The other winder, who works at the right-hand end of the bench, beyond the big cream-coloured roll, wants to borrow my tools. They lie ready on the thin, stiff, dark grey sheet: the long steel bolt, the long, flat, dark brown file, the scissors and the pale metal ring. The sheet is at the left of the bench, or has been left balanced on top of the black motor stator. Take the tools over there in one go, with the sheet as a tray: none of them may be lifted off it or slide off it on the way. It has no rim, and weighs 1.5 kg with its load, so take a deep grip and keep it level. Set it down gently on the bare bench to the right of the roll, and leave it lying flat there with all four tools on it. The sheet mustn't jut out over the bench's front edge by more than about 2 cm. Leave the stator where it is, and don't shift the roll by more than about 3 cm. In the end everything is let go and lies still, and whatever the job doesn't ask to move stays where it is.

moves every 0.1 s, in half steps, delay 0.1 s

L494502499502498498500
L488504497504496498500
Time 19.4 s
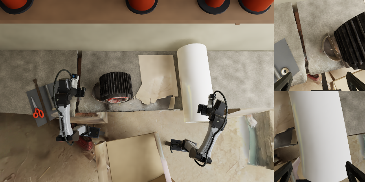C574 R622793302511588546599496484093 L403790337509586550599500483093

L464512488509486491500
L441512480518478484500
L443504480522480483500
L448502486530482483500
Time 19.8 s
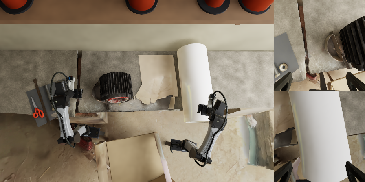C574 R622793302511588546599496484093 L395795334506586551600496495093

L451506495534484482500
L443520494536482480500
L441518497538480480500
L444516502542482481500
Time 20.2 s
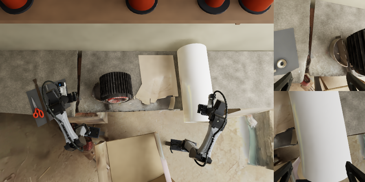C574 R622793302511588546599496484093 L384800329505579561598485511093

L444514504544484483500
L442514502547484487500
L442512502547484489500
L441510498545484491500
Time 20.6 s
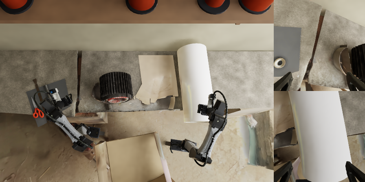C574 R622793302511588546599496484093 L372808326501569572592472526093

L439506499545484491500
L439506493545482489500
L438506489545482489500
L440504483545482489500
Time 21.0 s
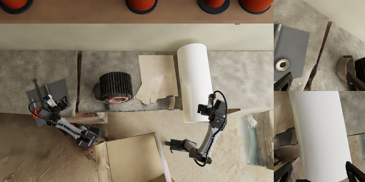C574 R622793302511588546599496484093 L360816322493555583583457536093

L439502479543482491500
L441502472543482491500
L440504468541482489500
L441502462541484489500
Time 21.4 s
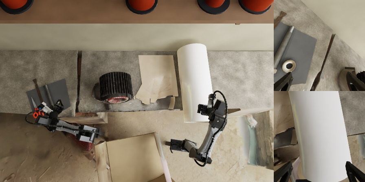C574 R622793302511588546599496484093 L350820316484543589574446540093

L443500460539484490500
L447498456537486492500
L450498453537486492500
L452498449535486492500
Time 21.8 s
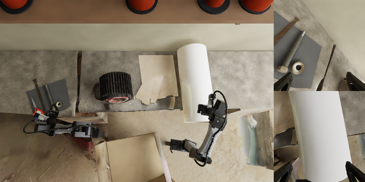C574 R622793302511588546599496484093 L339825307472530591560431541093

L454500445533486490500
L453500443533488490495
L455502439531488490495
L459504442529490491500
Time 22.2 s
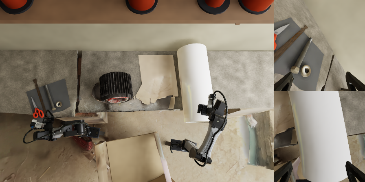C574 R622793302511588546599496484093 L331829297464521591549421537090

L461504440527490491500
L461506440525492491500
L463508438525492491500
L461510438523492491500
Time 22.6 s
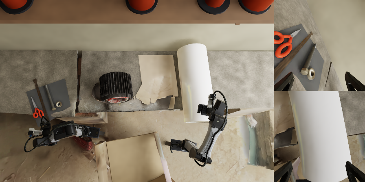C574 R622793302511588546599496484093 L323834286456514589536412531089

L457510436521494494500
L457508436520494496500
L455514437518494496500
L459520438517494494500
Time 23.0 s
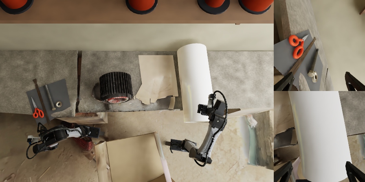C574 R622793302511588546599496484093 L316840276450508586524406523089

L459522442515496492500
L460528444515496492500
L460534448515498490500
L463542454515498488500
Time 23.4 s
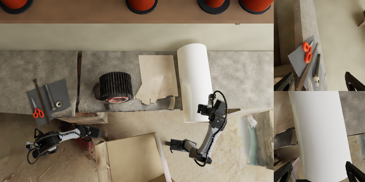C574 R622793302511588546599496484093 L309847266445506583515402516089

L460550468516500484500
L458556483516502484500
L457556491516502484500
L464544524516510484491
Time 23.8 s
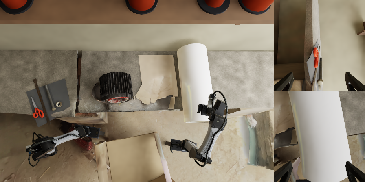C574 R622793302511588546599496484093 L302857261443504582504400508089

L468526554513516489491
L473510563509518493500
L488502572504520498495
L500500572502522500495
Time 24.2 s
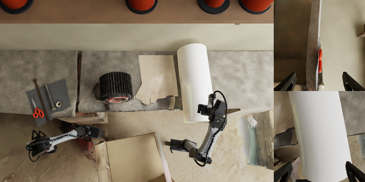C574 R622793302511588546599496484093 L297864270452503588495400500078

L504500554500516502500
L507502547500516502500
L509504541500516502500
L511506545500516502494
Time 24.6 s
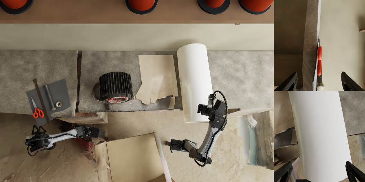C574 R622793302511588546599496484093 L298863278459502591495400500076

L513506547500518502494
L512506535500514502500
L513506529500514502500
L513506525500512502500
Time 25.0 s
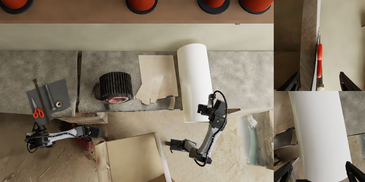C574 R622793302511588546599496484093 L299863283464502593495400501070

L513508525500512502500
L513508527500512502493
L513508525500512502493
L513508523500512502500
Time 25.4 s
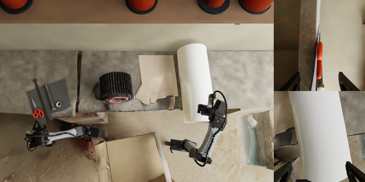C574 R622793302511588546599496484093 L300863287468502595495400501065

L512508521500512502500
L512508519500510502500
L510508517500510502500
L510508513500508502500
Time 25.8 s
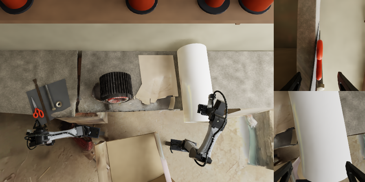C574 R622793302511588546599496484093 L301863289471502596496400501064

L507508509500506502500
L507508507500506502500
L507508507500506502500
L507508505500506502500
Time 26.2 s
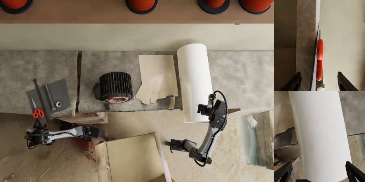C574 R622793302511588546599496484093 L301863290472502596495400501064

L505506506
L504502504
hold
hold
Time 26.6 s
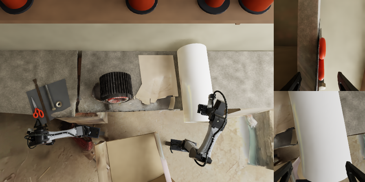C574 R622793302511588546599496484093 L302864291474502596495400500064

hold
hold
hold
L500502502500500500486
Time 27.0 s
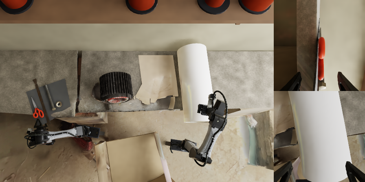C574 R622793302511588546599496484093 L302864291474502597496400501064

L501502506500502500486
L503504510502504500481
L504504514502504500488
L503502510502504498488
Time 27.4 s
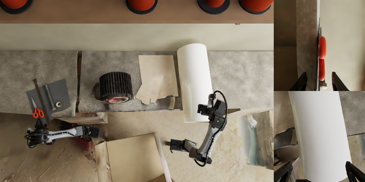C574 R622793302511588546599496484093 L302865292475501597497400501041

L501498506502502498494
L498494500
L498494498
L498496500
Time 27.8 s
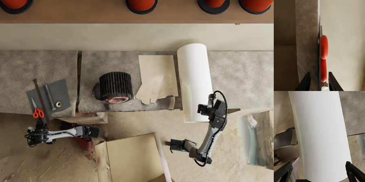C574 R622793302511588546599496484093 L303865293477501597498400501033

hold
hold
hold
hold
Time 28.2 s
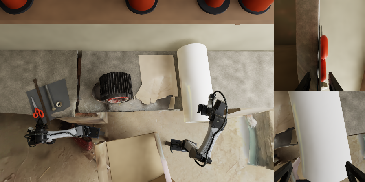C574 R622793302511588546599496484093 L303865293477501597496400500033

hold
L498498500500500500468
L500498500500500502468
L500498498500500502488
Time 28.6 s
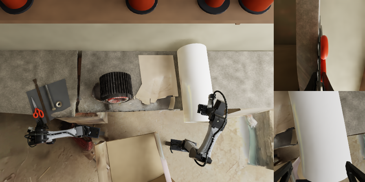C574 R622793302511588546599496484093 L302865293477501597495400500008

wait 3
L500492500500502502498
L502488500
L502484500500504502498
L502482502500506500498
L502478500500506500498
L502474500500506500498
L502470500500506500498
L500464500502506500498
L502458500502506500498
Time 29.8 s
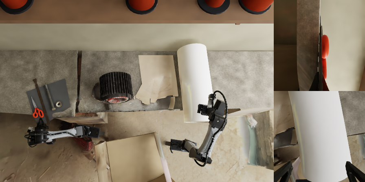C574 R622793302511588546599496484093 L302865293477501597495400500003

L502452502502506500498
L502446500
L504442500
L502438500500504500498
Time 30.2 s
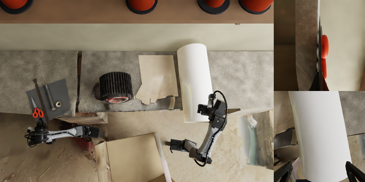C574 R622793302511588546599496484093 L302864293476501597496400500003

L502434500
L500430500500502500499
L496428498
L494428499502500496499
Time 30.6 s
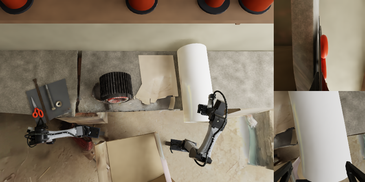C574 R622793302511588546599496484093 L303862293475501597499400501002

L494432499501500494499
L496436498503502492499
L500438500503504490499
L502442502505506489499
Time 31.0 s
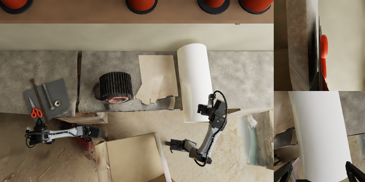C574 R622793302511588546599496484093 L302860292472502596500400502002

L506442501505508491499
L508442503505510493499
L510440503505512493499
L511440505506514495499
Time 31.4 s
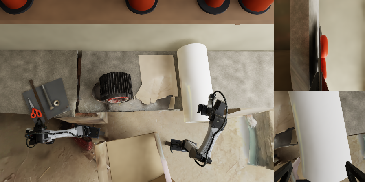C574 R622793302511588546599496484093 L301860292469503595498400503002

L511440505506514495499
L511448505505514493499
L513462505505512493499
L513480505503512492499
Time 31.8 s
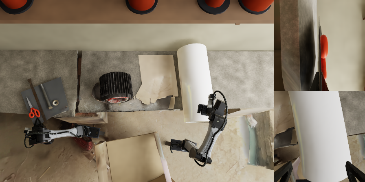C574 R622793302511588546599496484093 L301854292470502595500400502002

L510496503503508490499
L506504501503506490499
L502506500503502492499
L498506500501500492499
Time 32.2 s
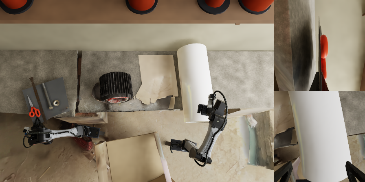C574 R622793302511588546599496484093 L303852293476501597499400501002

L498506498
L498508498
L496506498
L496502498
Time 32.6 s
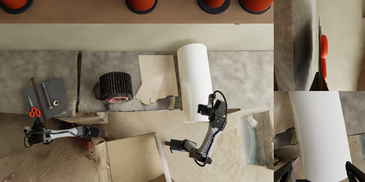C574 R622793302511588546599496484093 L303853293476501597495400500002

L496498498
L496498498
L496496498
L498496500
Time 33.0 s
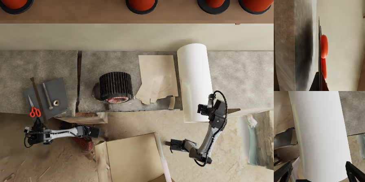C574 R622793302511588546599496484093 L302853293475502597495400500002

L498496500
L500496500
L500496500
L502496500
hold
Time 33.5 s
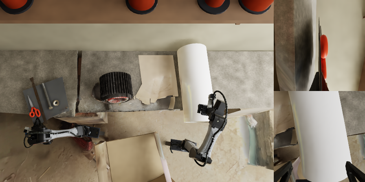C574 R622793302511588546599496484093 L302853293475502597496400501002

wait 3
L502494500
L502490500
L500474500
L500464500500500500499
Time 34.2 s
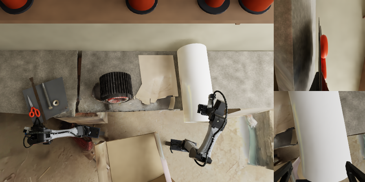C574 R622793302511588546599496484093 L302852293475502597497400501002

R498502500 L502446504
R498502500500500504500 L503434506
R494502503503500508500 L507426509501500494499
R489500505503500510500 L508426513503500490499
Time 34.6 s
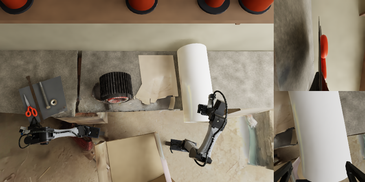C574 R622793302510588546599496485093 L301841292475501597503400502002

R487500506503500512500 L510448515504500485499
R481498510504500516500 L508452519504500481499
R475498513506502519500 L506450521504500481499
R475498515506502519500 L500454518504496481499
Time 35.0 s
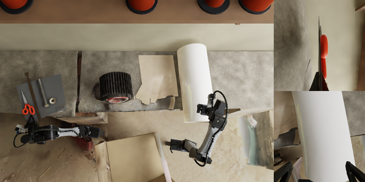C574 R620793302506588547599501485093 L304828295479501598505400502002

R470496519506502521500 L494446521502494484499
R466494524509502525500 L491444523504492481499
R468494524509500523500 L482454520504488481499
R461492531509500525495 L479448527502488484499
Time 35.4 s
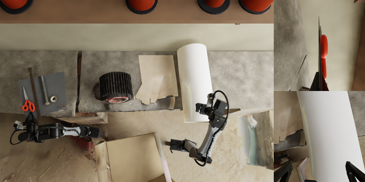C574 R616793304499587550598511484093 L309816300488500599506400501002

R455492533511498527495 L477444531502488482499
R461492531509498525500 L470454523502486484499
R457490533509500527500 L471450527502486486499
R452492536509500529500 L473452531502486486499
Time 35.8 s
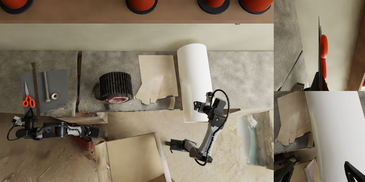C574 R612792307491584553597520485089 L313808305494500600505400501002

R442490541510498533500 L481448542502490482499
R440488543510498537500 L488438552502492484499
R442488543510498537500 L488434552502492486499
R440490541508496537500 L490440553500492484499
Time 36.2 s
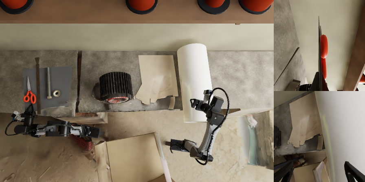C574 R605791312479580556593534487089 L318799312502500600505400500002

R438488539508496537500 L490448553500492482499
R440486537508496537500 L488452554500492482499
R441486535508496537495 L494458557500494484499
R443484534508496537495 L497460559500496486499
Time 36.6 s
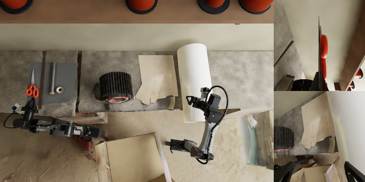C574 R596790317465573558586550490087 L327790322515500599504400500002

R445484532506496538500 L499460561500496486499
R447482532506494538500 L503456562498496486499
R451482530506494540500 L509454561498496486499
R453482529506494538500 L509454561499496488499
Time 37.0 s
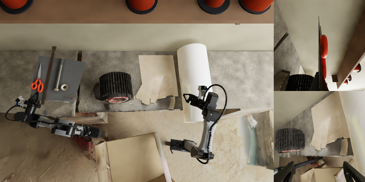C574 R590788320454566559578562492085 L334786329526500597502400500002

R457480527508494537500 L513462563499498490499
R459474529508492537500 L513468565499498488499
R461474529508492537500 L513472563499498488499
R461470531510490537495 L517470562497498488499
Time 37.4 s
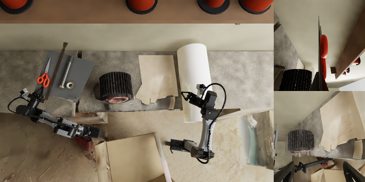C574 R585787324443557560567574494085 L345781337539500592502400500002

R461472532508490537495 L523466564499498488499
R464470534508488537500 L525464564499498490499
R462468536508486535500 L529468563499498492499
R458468537508484535500 L529470563499498492499
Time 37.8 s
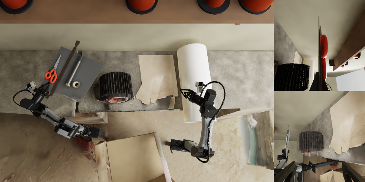C574 R580784329433543560553585498080 L359778345554500584500400500002

R456468535506484536500 L525470564499498492499
R450468536506482534500 L529472563497498492499
R448468536504480534500 L531474563497498490499
R445468534504480532500 L533476563497498490499
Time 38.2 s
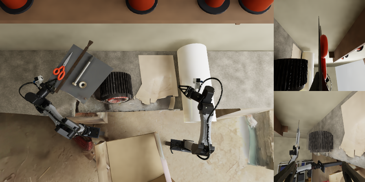C574 R575781334424533556541591501080 L370776350565500576501400500002

R439470531501478530500 L537480560497498492499
R435470527501476528500 L539480562497498492499
R432470526501476526500 L539478562497496492499
R432472522501476526494 L541480562499496492499
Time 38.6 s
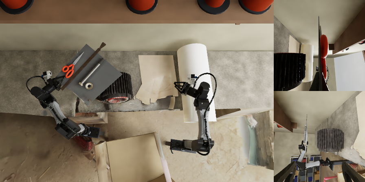C574 R565779339414522547526597503080 L385775354577500564501400500002

R432468520501476524494 L543482562497496492499
R431468516502476522500 L541482564497494492499
R429472512500474520500 L544484566497494492499
R428470508500474518500 L546484567497492492499
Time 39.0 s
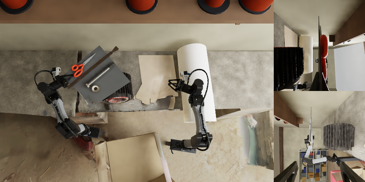C574 R554779342408514536515599501075 L400774355586500551501400498002

R430466506502476518500 L544488570495490492499
R432466500502476516500 L544490572495490491499
R435470497502478514500 L545494576495488491499
R437472497502478514500 L543496580495486491499
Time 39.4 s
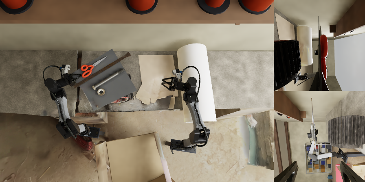C574 R545778342404509527509600498075 L413772355592500538502400497002

R449474498503482512500 L548498583493486491499
R459478496503486510500 L550498585493484491499
R468478498505488508500 L548498587493482491499
R478478498507492505495 L552500589493480491499
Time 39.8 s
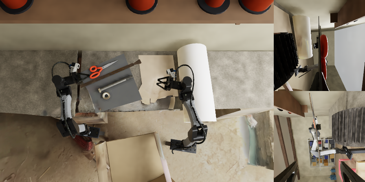C574 R538777342402505519504600496075 L426772353597500523502400495002

R484480500506494503495 L557500592493478491499
R490484499506496503500 L557498594493476491499
R492484501506496503500 L557496594495472491499
R492486501506496501500 L553496597495468491499
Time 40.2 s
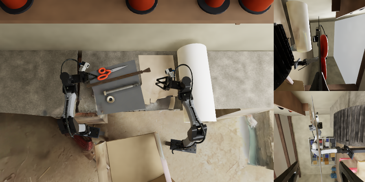C574 R536776342401503517503600496070 L439773351600500508501400496002

R492490501504496502500 L546496602495464491499
R492492501 L536494607495460491499
R496496500 L527496612493454491499
L519500615491452491499
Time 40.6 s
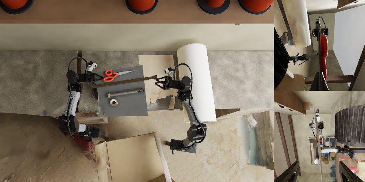C574 R535775342401502515502600498070 L449773349600500497500400495002

L517500615489450491499
L515502617489448491499
L509502618489446491499
L509502616487446491499
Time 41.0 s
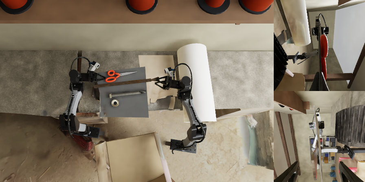C574 R535775342401502515502600499070 L452773349600500494500400496002

L509504616487448491499
L513506615485448492499
L511506616485448494499
L507504614485448494499
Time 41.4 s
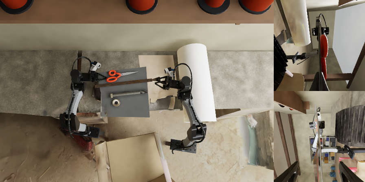C574 R535775342401502515502600499070 L454774350600500494500400498002

L502502612487448493499
L500500611489448493499
L500500609491450493499
L500500607491450493499
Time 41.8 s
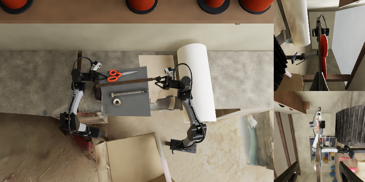C574 R535775342401502515502600499070 L455775351600500495500400500002

L500500605491450495499
L499498599491450495499
L496494589493452495499
L494490573499456494499
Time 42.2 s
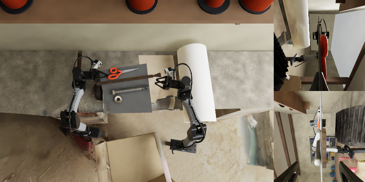C574 R535775342401502515502600499070 L455776356600500499500400504002

L495488559504464496499
L495486543506472495499
L495484529508480497499
L496482519510486497499
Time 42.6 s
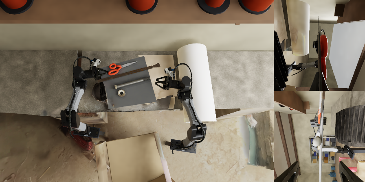C574 R535775342401502515502600499070 L455777362599499512498400508002

L497482508510492499499
L498484502510496499499
L500484496510500499499
L499484494510502499499
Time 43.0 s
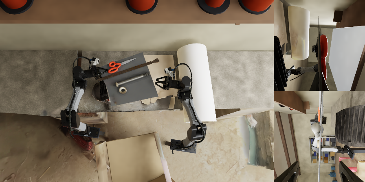C574 R535775342401502515502600499070 L454777365598499518498400509002

L499484492510502499499
L499486492510502499499
L499488492508502499499
L499490494506502499499
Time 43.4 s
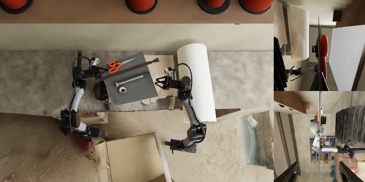C574 R535775342401502515502600499070 L454776365598499517497400506002

L499492494
L500496498
hold
L498498504
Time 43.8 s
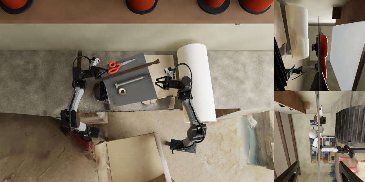C574 R535775342401502515502600499070 L455775364599498515497400503002

L498498504
L498500504
L498500504
L498498504
L498498504
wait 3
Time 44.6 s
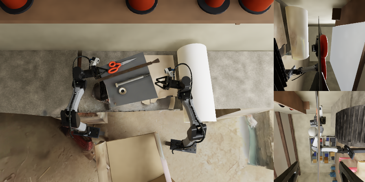C574 R535775342401502515502600499070 L455775364599498516497400504002

hold
L502498496
L501496494
L501496494
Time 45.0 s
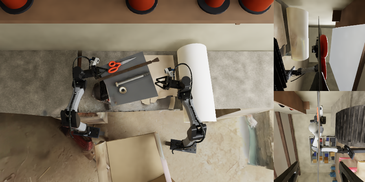C574 R535775342401502515502600499070 L454776365598498518497400505002

L499496494
R492500499500500500494 L499496494
R484500500500500500494 L501496494
R458500501500500500487 L501496494
R437500499500500500490 L501496494
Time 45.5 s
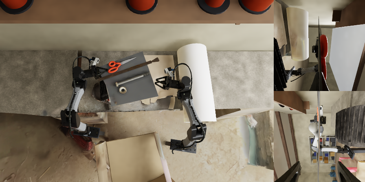C574 R534775342401502515502600499062 L454776365598498518497400505002

R436502499500502500495 L499496494
R446502502500504498493 L499496494
R459502509498506498493 L500498496
R467500510500506498500
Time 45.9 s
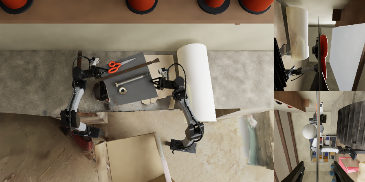C574 R524775341401502513502600499051 L455776364599498517497400505002

R479504506
R480506504500504498493
R482506504502504500493 L500502504
R478504502 L500502504
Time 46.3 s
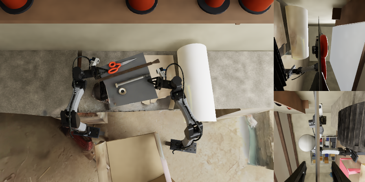C574 R521775341401503515502600498044 L455775364599498516497400504002

R476502501 L500504504
R482500502 L498504504
R484496502504502500493 L498502504
R484496502504502500494 L500502504
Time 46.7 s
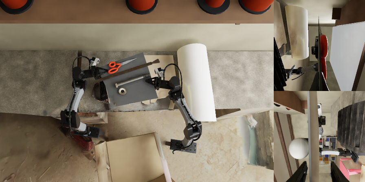C574 R518775342401503515503600497041 L455775364599498516497400504002

R486496500 L500502504
R488500499 L500504504
R492504501 L498504504
R494504503 L500502504
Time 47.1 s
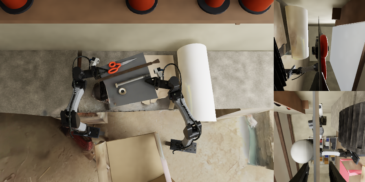C574 R516774342401503515502600498037 L455775364599498516497400504002

R496504500 L500502504
R496502500 L500502504
R496502500 L500504504
R496502500 L500502504
R496502498 L500502504
R496502498 L498502504
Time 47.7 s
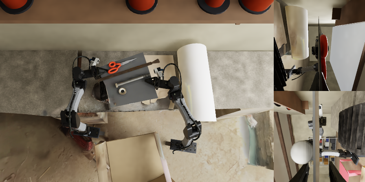C574 R516775342401503516503600499037 L455775364599498516497400504002

R496502498 L498502504
R496502498 L500502504
R496502498 L500502504
R496500496498498500488 L500502504
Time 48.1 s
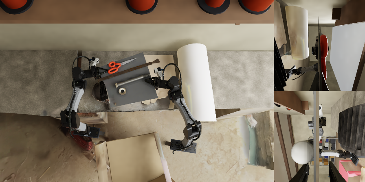C574 R516775342401503516503600499037 L455775364599498516497400504002

R498498498498498500488
R498496496500498500469
R497490494502498502475
R500494496498500500490
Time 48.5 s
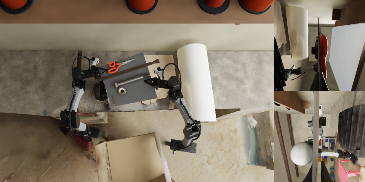C574 R516775342401503515503600501007 L454775364599498517497400506002

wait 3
R504490500500502502498 L506508499
R508478497506502503498 L508512501502502502499
R516468496511500505498 L516514500
R524460495515500506498 L524518499502502504499
R538454498517500506498 L536518498
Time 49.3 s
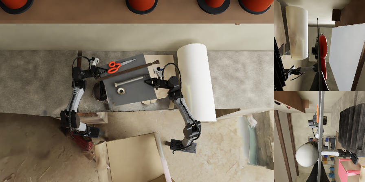C574 R516774342401502515503600501003 L454775364599498517497400506002

R548450497521498508498 L544520497503502506499
R558448496521498508498 L554522494503502506499
R564446495523496507498 L561522491503504506499
R568446492525496505498 L565526489501504506499
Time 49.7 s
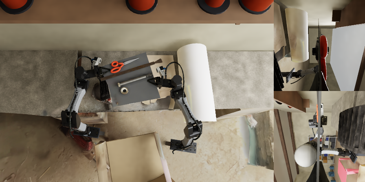C574 R523774343401502513502600501003 L461775365598498520498400503002

R569448490525496505498 L567528486499504506499
R569448488527496505498 L569532486497504508499
R569450488527498505498 L569534484497504508499
R569450486527498505498 L568538482495504511499
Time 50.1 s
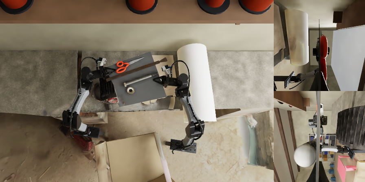C574 R532774344401502510502600501002 L469775364597500523499400503002

R569452486527498505498 L570544482495504511499
R567450486527500505498 L568548480495504511499
R563450487529502505498 L566554481493504513499
R555448490529506505498 L558560481494504515499
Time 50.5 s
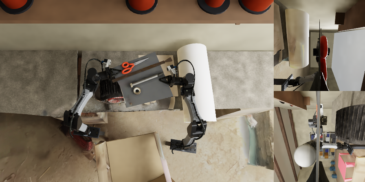C574 R542775344400501507501600499002 L479775363597502526500400505002

R549446492531508505498 L553564484492504515499
R540442496533510504498 L543570485490506517499
R534438498533512504498 L537576488490508517499
R524440497533512504498 L527574489490508517499
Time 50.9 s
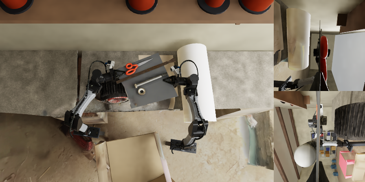C574 R549775344400500505500600496002 L485776361596504529502400508002

R518444498533512504498 L521574492492508515499
R514450498533512504498 L519568490494510515540
R514454498530510503498 L517560490495510513540
R512458497528508503498 L515550486497514510540
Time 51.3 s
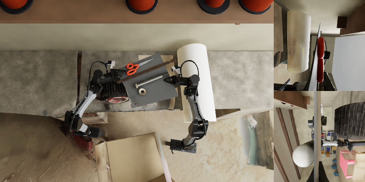C574 R549777344400500506500600494002 L486775362594505533502400508029

R513448492530506503498 L512548481499518508540
R513446489530504503498 L513538476503520506531
R515442486532504502498 L513538474503522506512
R514438482534504502498 L513536472503522508500
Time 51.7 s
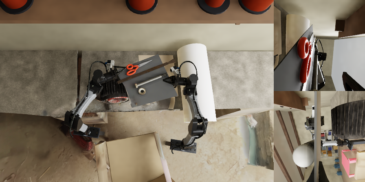C574 R549781346400501505500599489002 L485774364593504537500400509080

R514440482532502500498 L515532470507522505500
R514442482532502500498 L515526468509522505500
R514444482530500501498 L513522468509522505500
R514446482526500501498 L513518468511524505500
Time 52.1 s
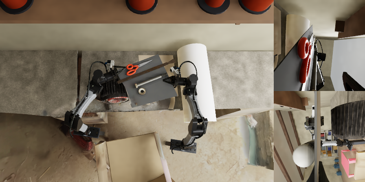C574 R549781346400501505500600490002 L485774364593504537500400510081

R514448482526498501498 L512512466513522505500
R514448482526498501498 L512512466513524505500
R514448482526500501498 L512514466513524505500
R514448480526500501498 L512512466513524505500
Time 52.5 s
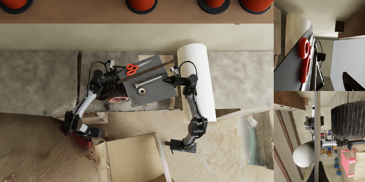C574 R549781346400501505500600490002 L485774364593504537500401510081

R514448480526500501498 L512514466513524505500
R514448480526500501498 L512512466513524505500
R514450480526500501498 L512514466513524505500
R510452481526498499498 L512516466513524505500
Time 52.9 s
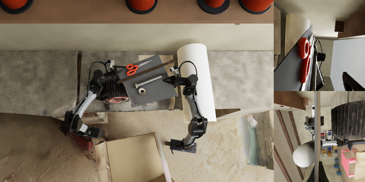C574 R549781346400500505500600490002 L485773363593503537499400509081

R508454481524498499498 L513518470511522505500
R504458483522500500499 L509520475506518503500
R502458486518500500498 L508520481502514504500
R501462488516502500499 L505524487498508504500
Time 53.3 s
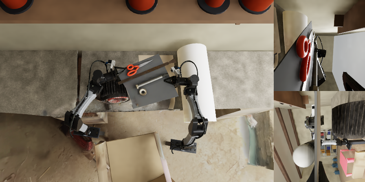C574 R550780345400500504500600494002 L486771361595501531500400502081

R499470494514502500498 L504530496492504505500
R500476498512502501498 L502536502489502505500
R500480500510504501498 L503540508487500506500
R500480502508504501498 L503540510485498508500
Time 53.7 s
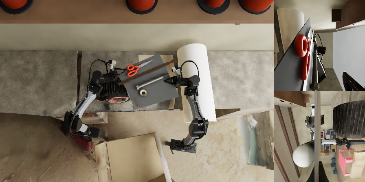C574 R551778343400500503500600496002 L487770358596498527499400497081

R500482502508504501498 L503536510485498506500
R500482502508504501498 L501532510487496506500
R500484502508504501498 L501532512487496506500
R500484502508504501498 L501530512487496506500
R500486502508504501498 L501528510489498505500
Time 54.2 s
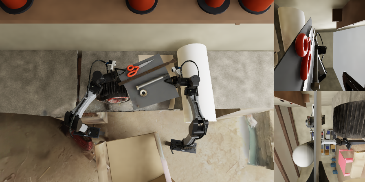C574 R551777343400500503500600497003 L487771358596499526499400499081

R500486502506504501498 L501526510491498505500
R500488502506504501498 L501520508492498503500
R500490502506502501498 L501516508494498503500
R500492500 L501512508
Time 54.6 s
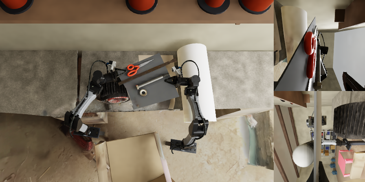C574 R551777344400500504500600498003 L487773358596501526501400502081

R500494500 L501508506
L501506506
hold
hold
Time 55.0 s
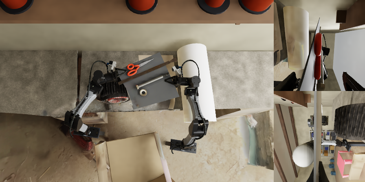C574 R551776344400500504500600501003 L487774359596503527502400504081

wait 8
R502504504 L498496502
R507504505498502500498 L496496504
R519504510498506500498 L489498509502498498500
R528504513500508500498 L485496514502496498500
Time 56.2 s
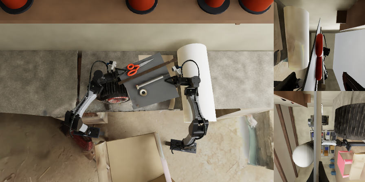C574 R551775343400500504500600500003 L487775359596503527502400504081

R553506522500514500498 L470494523502492498500
R578508532498522500498 L458496535502488500500
R574508530498520500498 L461496531502488500500
R580510529498522500498 L463496528502490500500
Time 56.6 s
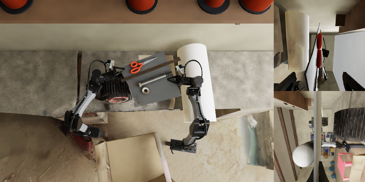C574 R557775346401500510500600500003 L483775363595503531501400504081

R580510527498520500498 L465496526502490500500
R580512527498522500498 L461496529502490500500
R581514525498522500498 L457496529502488500500
R587514524498522500498 L457496529502488500500
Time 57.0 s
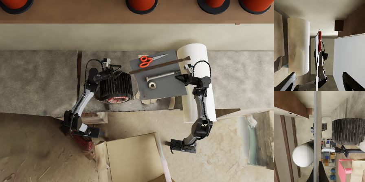C574 R570775350402500521500600501003 L477775367593503536501400504081

R589516524498524500498 L459496527502488500500
R593518522496524500498 L458496525502490500500
R593518522496524502498 L460496523502490500500
R591518520494522503498 L462496522502490500500
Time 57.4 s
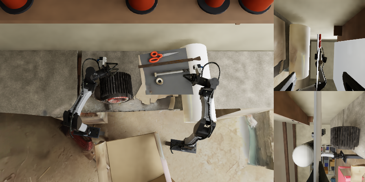C574 R586776353406500534500600501003 L470775372590503543501400504081

R591520518496522502498 L472496515502492500500
R593522518496522502498 L481496510
R593526518494522503498 L487496506
R594528516494522503498 L490496503
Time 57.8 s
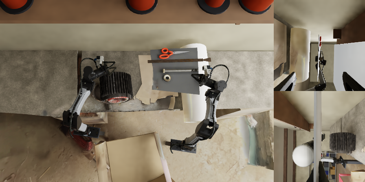C574 R598775353410500544501600502003 L468775374589503545501400504081

R598530515494522503498 L490496503
R596530515494522503498 L492496503
R600534515492522505498 L494496501
R600538513492522505498 L494496501
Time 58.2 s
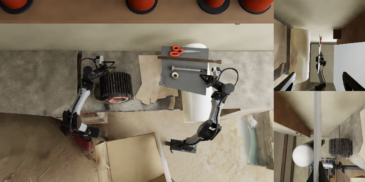C574 R614773352416499555502600504003 L467775374589503545501400504081

R600544515491522507498 L494496501
R604548513491522507498 L494496501
R606550512491522507498 L496496500
R606552512491522507498
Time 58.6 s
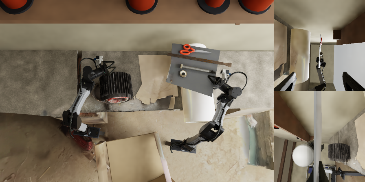C574 R625773351422499563503600504003 L466775375589503546501400504081

R608554510489522509498 L500496498
R609556506489522509498
R607558506489520509498
R609562502489520511498
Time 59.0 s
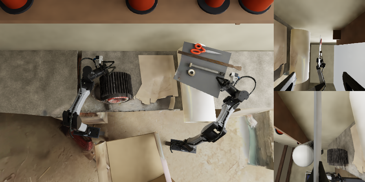C574 R641773348431499572504600505003 L466774375589502546501400504081

R611564500489522511498
R608564496489520511498
R608560492489520511498
R608558490491520511498
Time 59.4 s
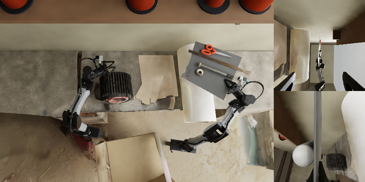C574 R653775345438499578504600504003 L466774375589502546500400504081

R605558486491520511498
R605562484491520511498
R607564482491520511498
R602566481491520513498
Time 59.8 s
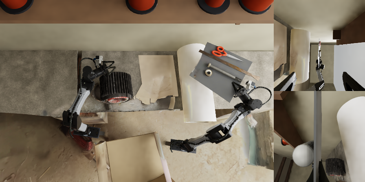C574 R668776339447499585504600503003 L466775375589502546501400504081

R604568478491520513498
R604572476493520513498
R604572476493518513498
R602574473493518513498
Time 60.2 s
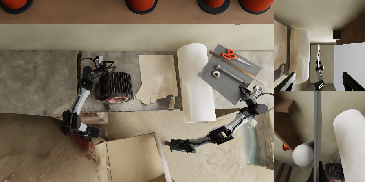C574 R679778334455499589504600503003 L466775375589502546501400504081

R601572469495520511498
R597570465495518511498
R595570463497518508498
R595572463497518506498
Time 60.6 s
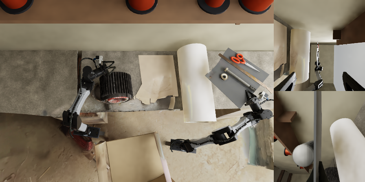C574 R693783327464500593502600501003 L466775375589502546501400504081

R590576462497518508498
R588584462497516508498
R588592462497516510498
R584594462497516508498
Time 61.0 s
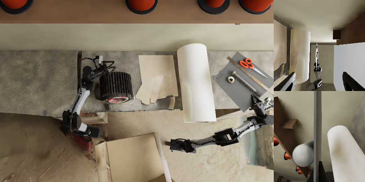C574 R703788321471500596503600501003 L466775375589502546501400504081

R580602463497514510498
R576604463497514508498
R570604464499514506498
R565610467499512506498
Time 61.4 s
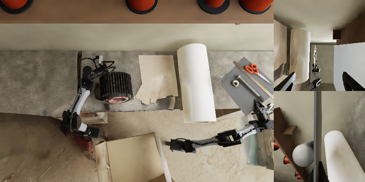C574 R713797315478500598501600500003 L466775375589502546501400504081

R559616471498510504498
R553618474498510504498
R546624477498508504498
R538628480500508504498
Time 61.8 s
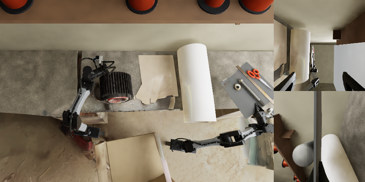C574 R720809310483500599499600500003 L466775375589502546501400504081

R534628482500506502498
R527632487500506504498
R519632488498504504498
R515628490
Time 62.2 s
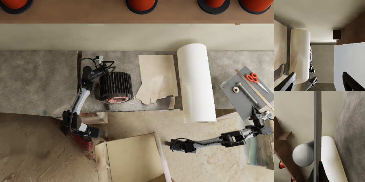C574 R724823308485500599499600500003 L466774375589502546501400504081

R507628491
R503632492
R499636492
R493640493500502504498
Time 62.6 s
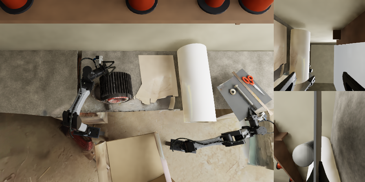C574 R725838308485500599499600500003 L466774375589502546501400504081

R487640495
R483632496
R480620498
R480606498
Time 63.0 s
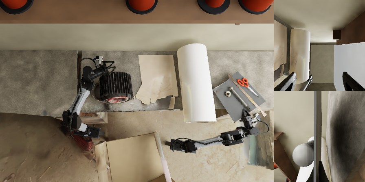C574 R723852307485500599499600500003 L466774375589502546501400504081

R482594498
R481588496498502504498
R482586498499500506498
R480588498499500506498
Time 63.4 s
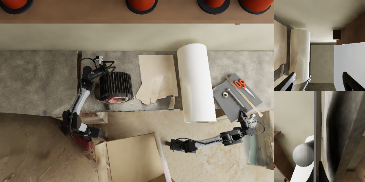C574 R722859307485500599500600500003 L466774375589502546501400504081

R478598498498502516498
R473608497495502529498
R467620496492502539498
R463628494489500546498
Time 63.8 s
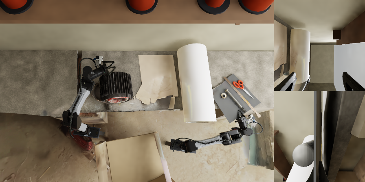C574 R720866307485500599499600500003 L466774375589502546501400504081

R457622495489498546498
R449626492487494550498
R443624492488490552498
R439622491488488552498
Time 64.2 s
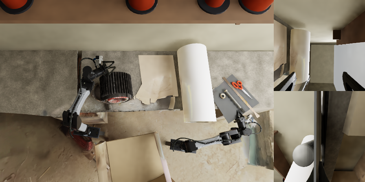C574 R720867307485500599500600500003 L466774375589502546501400504081

R439618491487486550498
R439614491487486548498
R445604492489488544498
R449592494490488537498
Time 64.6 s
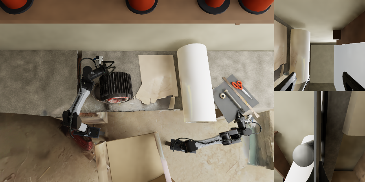C574 R720867307485500599500600500003 L466774375589502546501400504081

R459578491491492531540
R467564490493494525540
R467566490493494527540
R464580484490492535529
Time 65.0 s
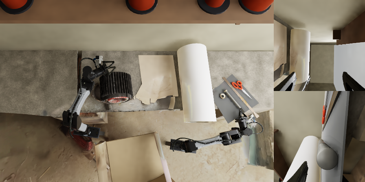C574 R722863307487499599507600502050 L466774375589502546501400504081

R468580481490494533520
R468586481490494537507
R470590481488494538500
R471586479490494537500
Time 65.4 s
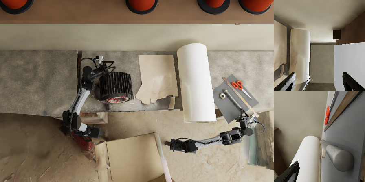C574 R722861307487498599511599503070 L466774375589502546501400504081

R475582477490496535500
R477578474490496533500
R481574472492498533500
R481572470491498531500
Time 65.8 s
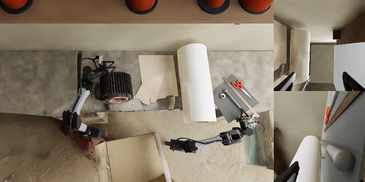C574 R722861307487498599512599503071 L466774375589502546501400504081

R481572470491498531500
R481572472491498531500
R481572472491498531500
R481572472491498531500
R481572472491498531500
R481572472491498531500
R481570472491498531500
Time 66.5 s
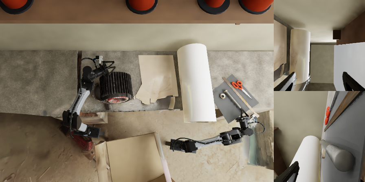C574 R722860307488498599511599503071 L466774375589502546501400504081

R481570476491498529500
R478570482491496529500
R477568491491494529500
R474566505493492531500
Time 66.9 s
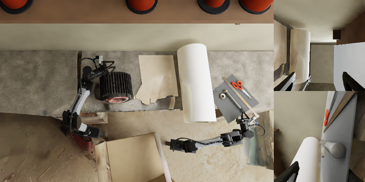C574 R724861301492499600512599502071 L466774375589502546501400504081

R470562515493488529500
R474552515495490525500
R475550513494490523500
R481546510496494519500
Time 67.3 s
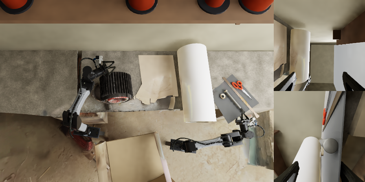C574 R722863302490500599507600501071 L466774375589502546501400504081

R486540504498496514500
R494524499499500508500
R500506498
R504488498
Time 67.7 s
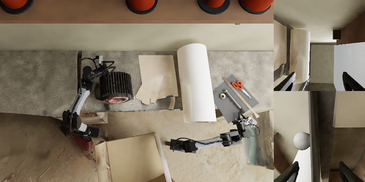C574 R720870303487500599496600499071 L466774375589502546501400504081

R506484499501502494500
R506484499501502494500
R506486499501502494500
R506486499501502494500
R506486499
R506488499
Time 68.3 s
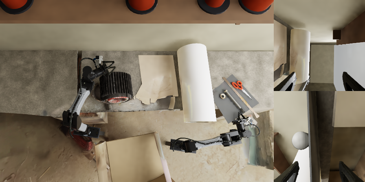C574 R720870303487500599497600499071 L466774375589502546501400504081

R506488499
R504488500
R503488492500504496504
R502488484500506496500
R491488459500510498513
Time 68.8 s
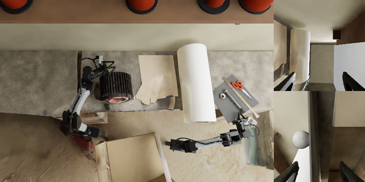C574 R719870303488501599498600499074 L466774375589502546501400504081

R485488433498516498511
R482492430498516498506
R476488428497516494500
R467488435499514492500
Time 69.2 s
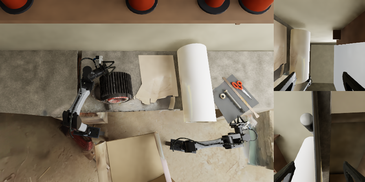C574 R716869294496501600496600498085 L466774375589502546501400504081

R460494446497512494500
R452498447497512494500
R452496449497514492500
R452494453497512494500
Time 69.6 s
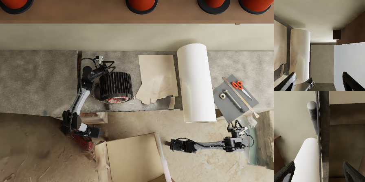C574 R708868285504503600496600497085 L466774375589502546501400504081

R470496469499508494500
R475496479499508492500
R474496485499508492500
R470496485500508496500
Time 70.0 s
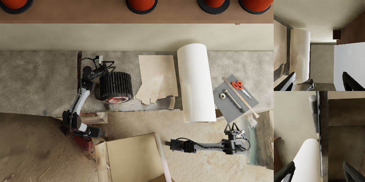C574 R702868280510504599496600497085 L466774375589502546501400504081

R485492488499504494500
R491490493499504492490
R490490501499504494490
R486494504500506496494
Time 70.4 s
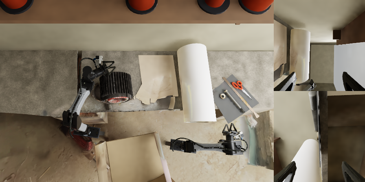C574 R699868279514504599497600496078 L466774375589502546501400504081

R487496506
R493496509500504498490
R498494514500502500490
R498494516500500500495
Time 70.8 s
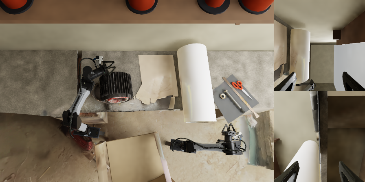C574 R698868279518505598498600495068 L466774375589502546501400504081

R498494514502498500494
R497494510502498502494
R497496506
R497500506
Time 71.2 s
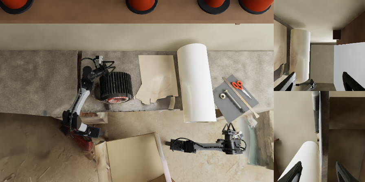C574 R698867280519504598500600496060 L466774375589502546501400504081

R495502507
R494502505
R494504505
R496504502
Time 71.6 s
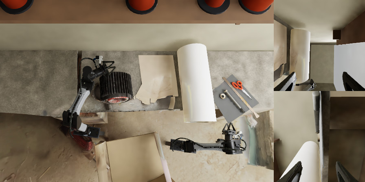C574 R698867280518504598499600496060 L466774375589502546501400504081

R496504502
R496504502
R496504500
R496504500
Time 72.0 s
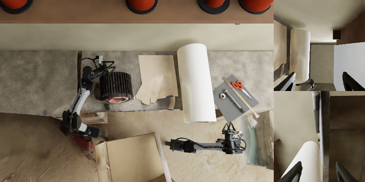C574 R698866281518504598498600496060 L466774375589502546501400504081

R498504500
R498504500
R500504500
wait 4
R500508500498500500485
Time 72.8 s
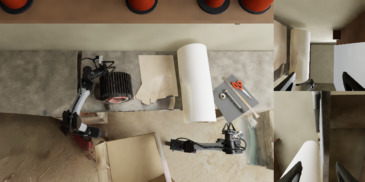C574 R698866281517504598499600496060 L466774375589502546501400504081

R502510502498500500485
R502514502498500500477
R504516504498500502484
R502516504500500502480
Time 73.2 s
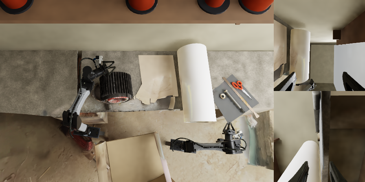C574 R698867281517504598500600496034 L466774375589502546501400504081

R500512502500500502487
R500508500500500502493
hold
hold
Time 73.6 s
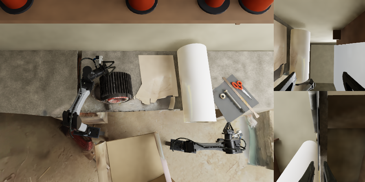C574 R698869281517504598499600496018 L466774375589502546501400504081

hold
R500500500500500502482
R500500500500500500482
hold
hold
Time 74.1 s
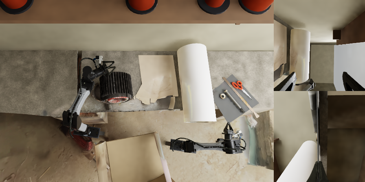C574 R698869281517504598499600496002 L466774375589502546501400504081

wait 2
R500498504
R503498510
R504496516
R506496521500500498499
R509494529
R510492535500500496499
R511492541
R513492541
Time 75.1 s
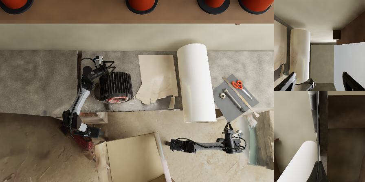C574 R699869283517504599499600496002 L466774375589502546501400504081

R515492541
R515492541
R515492543
R515492545
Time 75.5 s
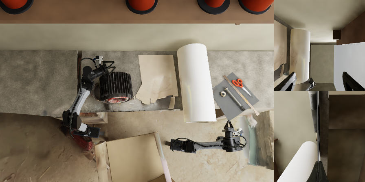C574 R700869287516504599499600496002 L466774375589502546501400504081

R517490544
R517492544502502498498
R517492544
R517490544
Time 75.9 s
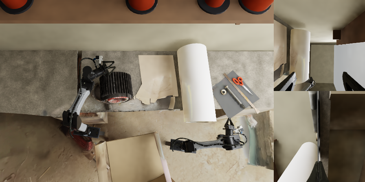C574 R702869292516504599500600496002 L466774375589502546501400504081

R517490546
R517490546
R519490546
R519490546
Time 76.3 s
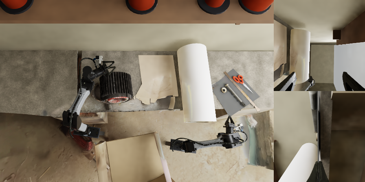C574 R703869296516504599500600496002 L466774375589502546501400504081

R521490546502504498498
R521490546
R519488546
R519490546
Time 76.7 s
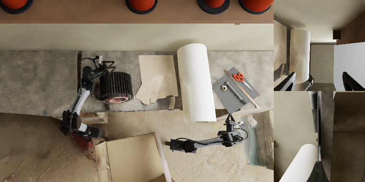C574 R705869301516504599500600496002 L466774375589502546501400504081

R519490546
R521490546
R521488544
R521488546502506498499
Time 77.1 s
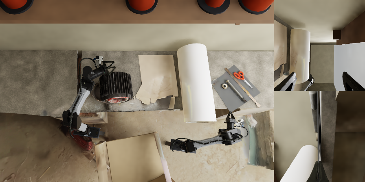C574 R706869305516503599500600496002 L466774375589502546501400504081

R521488546502506498499
R521488546502506498499
R521488546502506498499
R521488546502506498499
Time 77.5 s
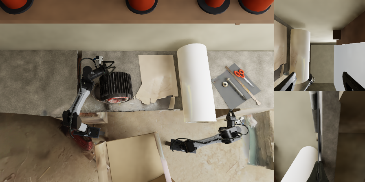C574 R708869310516503599500600497002 L466774375589502546501400504081

R521488542
R521488544502506498499
R521488544502506498499
R519488542502506498499
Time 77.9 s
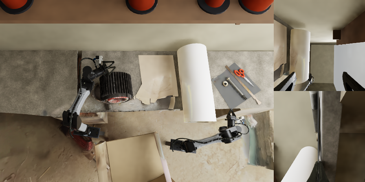C574 R709869310515502599500600498002 L466774375589502546501400504081

R517490540500508500499
R516492536500508500499
R515494530500508500499
R517498526500508502499
R517500524498508502499
R516502520498508502499
R516502518498508504499
R516502518498508504499
R516502518498508504499
R516502518498508504499
R516502518498508504499
R516502518498508504499
R516502518498508504499
R516502518498508504499
R516502518498508504499
R516502518498508504499
R516502518498508504499
R516502518498508504499
R516502518498508504499
R516502518498508504499
R509504507498506504499
R502506496498502504499
R505510493
R507512491
R509514489498502504514
R511516487498502504509
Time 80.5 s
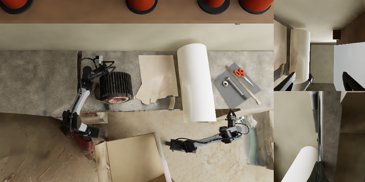C574 R709869310515502599500600498003 L466774375589502546501400504081

R510516485498502504515
R512516479498502504508
R519512468498504504513
R526508459498504502509
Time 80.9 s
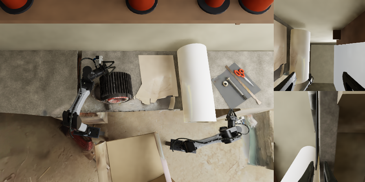C574 R709870310514502599500600498021 L466774375589502546501400504081

R527506455498504502511
R524506459498502502507
R518508466
R515508472
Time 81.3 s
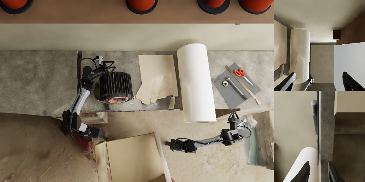C574 R713869304516502599500600498034 L466774375589502546501400504081

R510510481
R508510481498500504506
R510510481498500502506
R513508476
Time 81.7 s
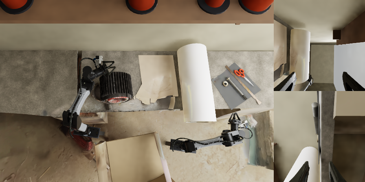C574 R714869302515502599500600498038 L466774375589502546501400504081

R515508474
R512508479
R508510483
R505510489
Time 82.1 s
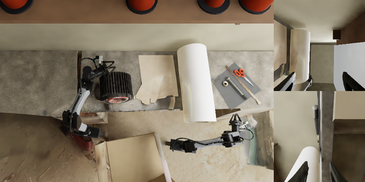C574 R716868299515502599499600498039 L466774375589502546501400504081

R505510491
R505510491
R507510491
R505508491
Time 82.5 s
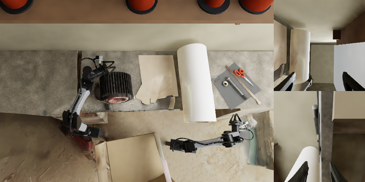C574 R716869299514503599499600498039 L466774375589502546501400504081

R505506493
R502502496
hold
hold
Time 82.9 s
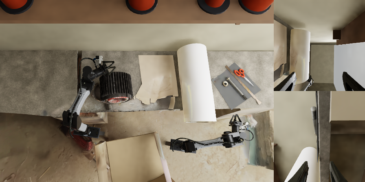C574 R716870298515503599499600497039 L466774375589502546501400504081

hold
R494500505
R491498507
R480498516500502502496
R469496526
R465492532502502500495
R470478542501502494500
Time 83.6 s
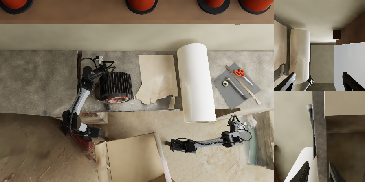C574 R713872299516504599495600496035 L466774375589502546501400504081

R482468534503502492500
R487466530503504492500
R497460525503504490500
R497458525503504490500
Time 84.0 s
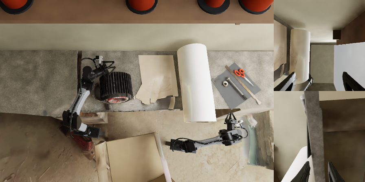C574 R709874303515505599494600496034 L466774375589502546501400504081

R498458520503502490500
R500456522503502490495
R503454524505502489495
R503454524505502489500
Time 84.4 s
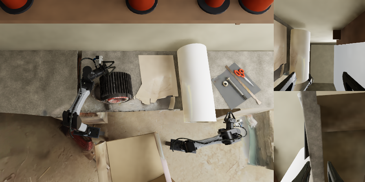C574 R708875305516506599493600495030 L466774375589502546501400504081

R503454524505502489500
R502454520505502489500
R506456515505502491500
R505456511503502492500
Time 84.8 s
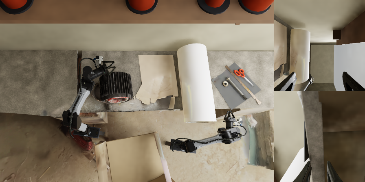C574 R707875307516505599495600495029 L466774375589502546501400504081

R505456511503500492500
R505456511503500492500
R503456512503500492500
R503462510503500494500
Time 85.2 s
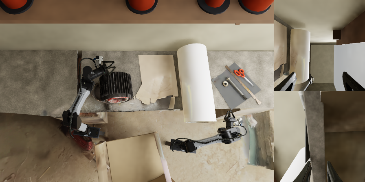C574 R708874308516505599495600495029 L466774375589502546501400504081

R503466508503500494500
R505468508503500492500
R505468508505498491500
R505470508505498489500
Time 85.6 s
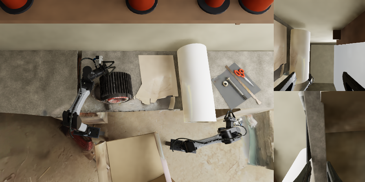C574 R707873308517506598493600495029 L466774375589502546501400504081

R505470508505498487500
R505470508505498487500
R505472506504498485500
R505472506505498487500
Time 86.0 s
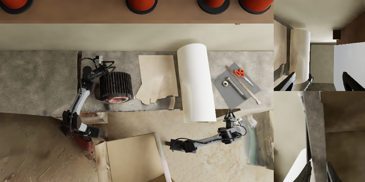C574 R707873308517506598492600495028 L466774375589502546501400504081

R505474506503500488500
R506480503503500490500
R506486501501500492500
R504496500
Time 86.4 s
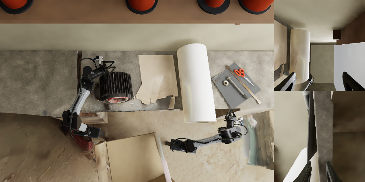C574 R708870309517504599496600497028 L466774375589502546501400504081

R502504498
R502506498
R502506498
R502506498
R500506498
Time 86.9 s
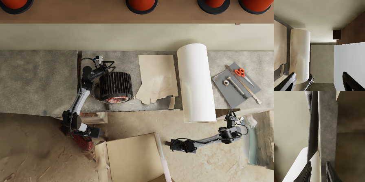C574 R708869309517503599498600497028 L466774375589502546501400504081

R500506498
R500506498
R500506498
R500506498
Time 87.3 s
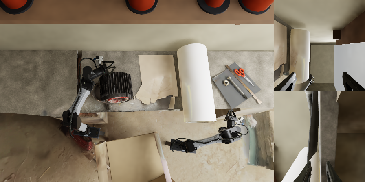C574 R708869309517503599499600497028 L466774375589502546501400504081

R500504504
R503504508
R503504512500500502495
R504506518500500504495
R504510520500500504494
R502516522
R502520520499502506495
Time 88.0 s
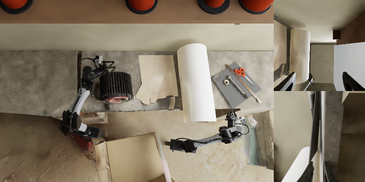C574 R709868310516502599501600497021 L466774375589502546501400504081

R500524520499502506500
R500526520499502506494
R500526520
R498528520498500504495
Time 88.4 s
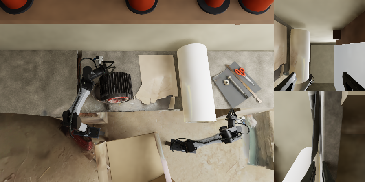C574 R710868311517503599499600497012 L466774375589502546501400504081

R496532519
R494536517
R492540517
R490544515500500504492
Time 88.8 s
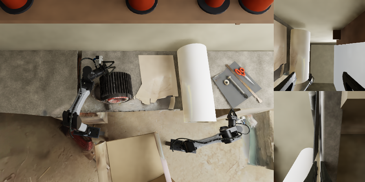C574 R711868311517503599500600497008 L466774375589502546501400504081

R487548513500500504492
R485550510
R483552508
R482554504499500508500
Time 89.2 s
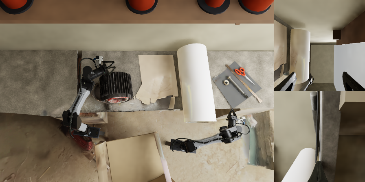C574 R711869311517502598502600498000 L466774375589502546501400504081

R480556500499500510500
R480554498497498512500
R479552494497498512500
R479548494497498512500
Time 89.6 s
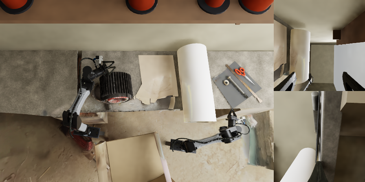C574 R711869311518501598503600498000 L466774375589502546501400504081

R479546492497500512500
R479544492497500512500
R479546492497500512500
R479546492497500512500
R479546492497500512500
R479546492497500512500
R479546492497500512500
R481544492497498512500
R485538494497498512500
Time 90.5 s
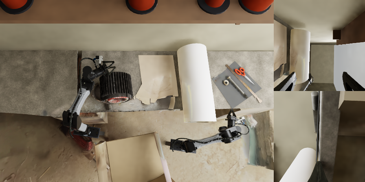C574 R710869310518500598506600499000 L466774375589502546501400504081

R485552494494498521500
R487556495493500525500
R489552495493500525500
R494538497494500521500
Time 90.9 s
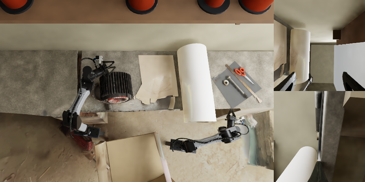C574 R709870310517500599506600499000 L466774375589502546501400504081

R500522498496500515500
R502512498497500508500
R502506498
hold
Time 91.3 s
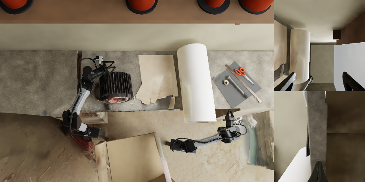C574 R708874310517503599499600497000 L466774375589502546501400504081

hold
R502496498
R502496498
R502496500
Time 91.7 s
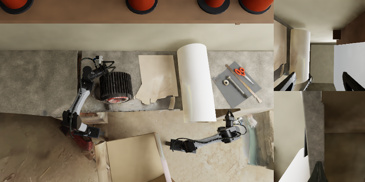C574 R708875310516504599498600497000 L466774375589502546501400504081

R502496500
R500496500
R502496500
R500496500
R500496500
R503496494
R508494485
R516494466502500498520
R526492449502502498520
R532490440502502498514
R525492455
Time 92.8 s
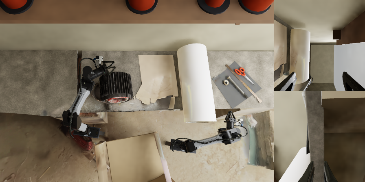C574 R710874305517503599498600497019 L466774375589502546501400504081

R519494468500498500521
R513496476500496502521
R514498478500496502510
R514496480
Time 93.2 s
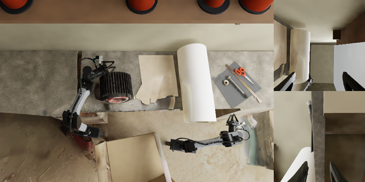C574 R713873299516503599499600497040 L466774375589502546501400504081

R515500476
R512502481
R510502483500500504520
R510502485500500504520
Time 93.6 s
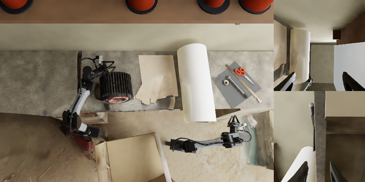C574 R714872296516502599500600498044 L466774375589502546501400504081

R512502485500500504511
R511502487
R509504491
R506506495
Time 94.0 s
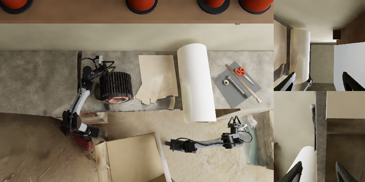C574 R715872295516502599501600498060 L466774375589502546501400504081

R506506497
R506506495
R506506495
R506506495
R504506498
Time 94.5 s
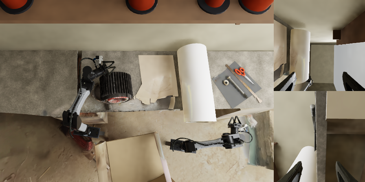C574 R715872294516502599500600498060 L466774375589502546501400504081

R502506498
hold
hold
hold
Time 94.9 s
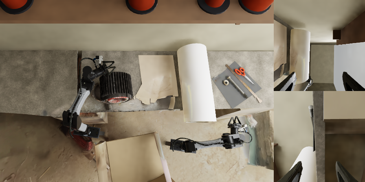C574 R715873294516503599498600498060 L466774375589502546501400504081

hold
hold
hold
hold
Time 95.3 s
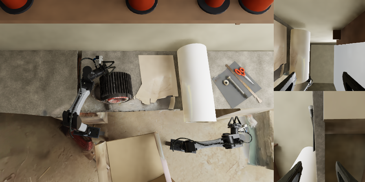C574 R715873294516503599498600498060 L466774375589502546501400504081

hold
hold
hold
hold
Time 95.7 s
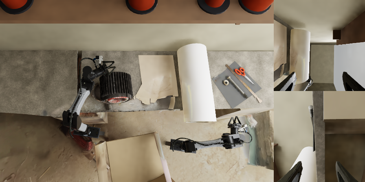C574 R715873294516503599498600498060 L466774375589502546501400504081

hold
hold
hold
hold
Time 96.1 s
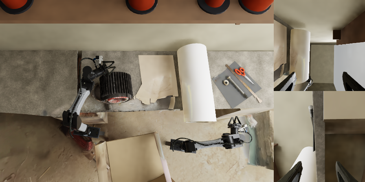C574 R715873294516503599498600498060 L466774375589502546501400504081

done
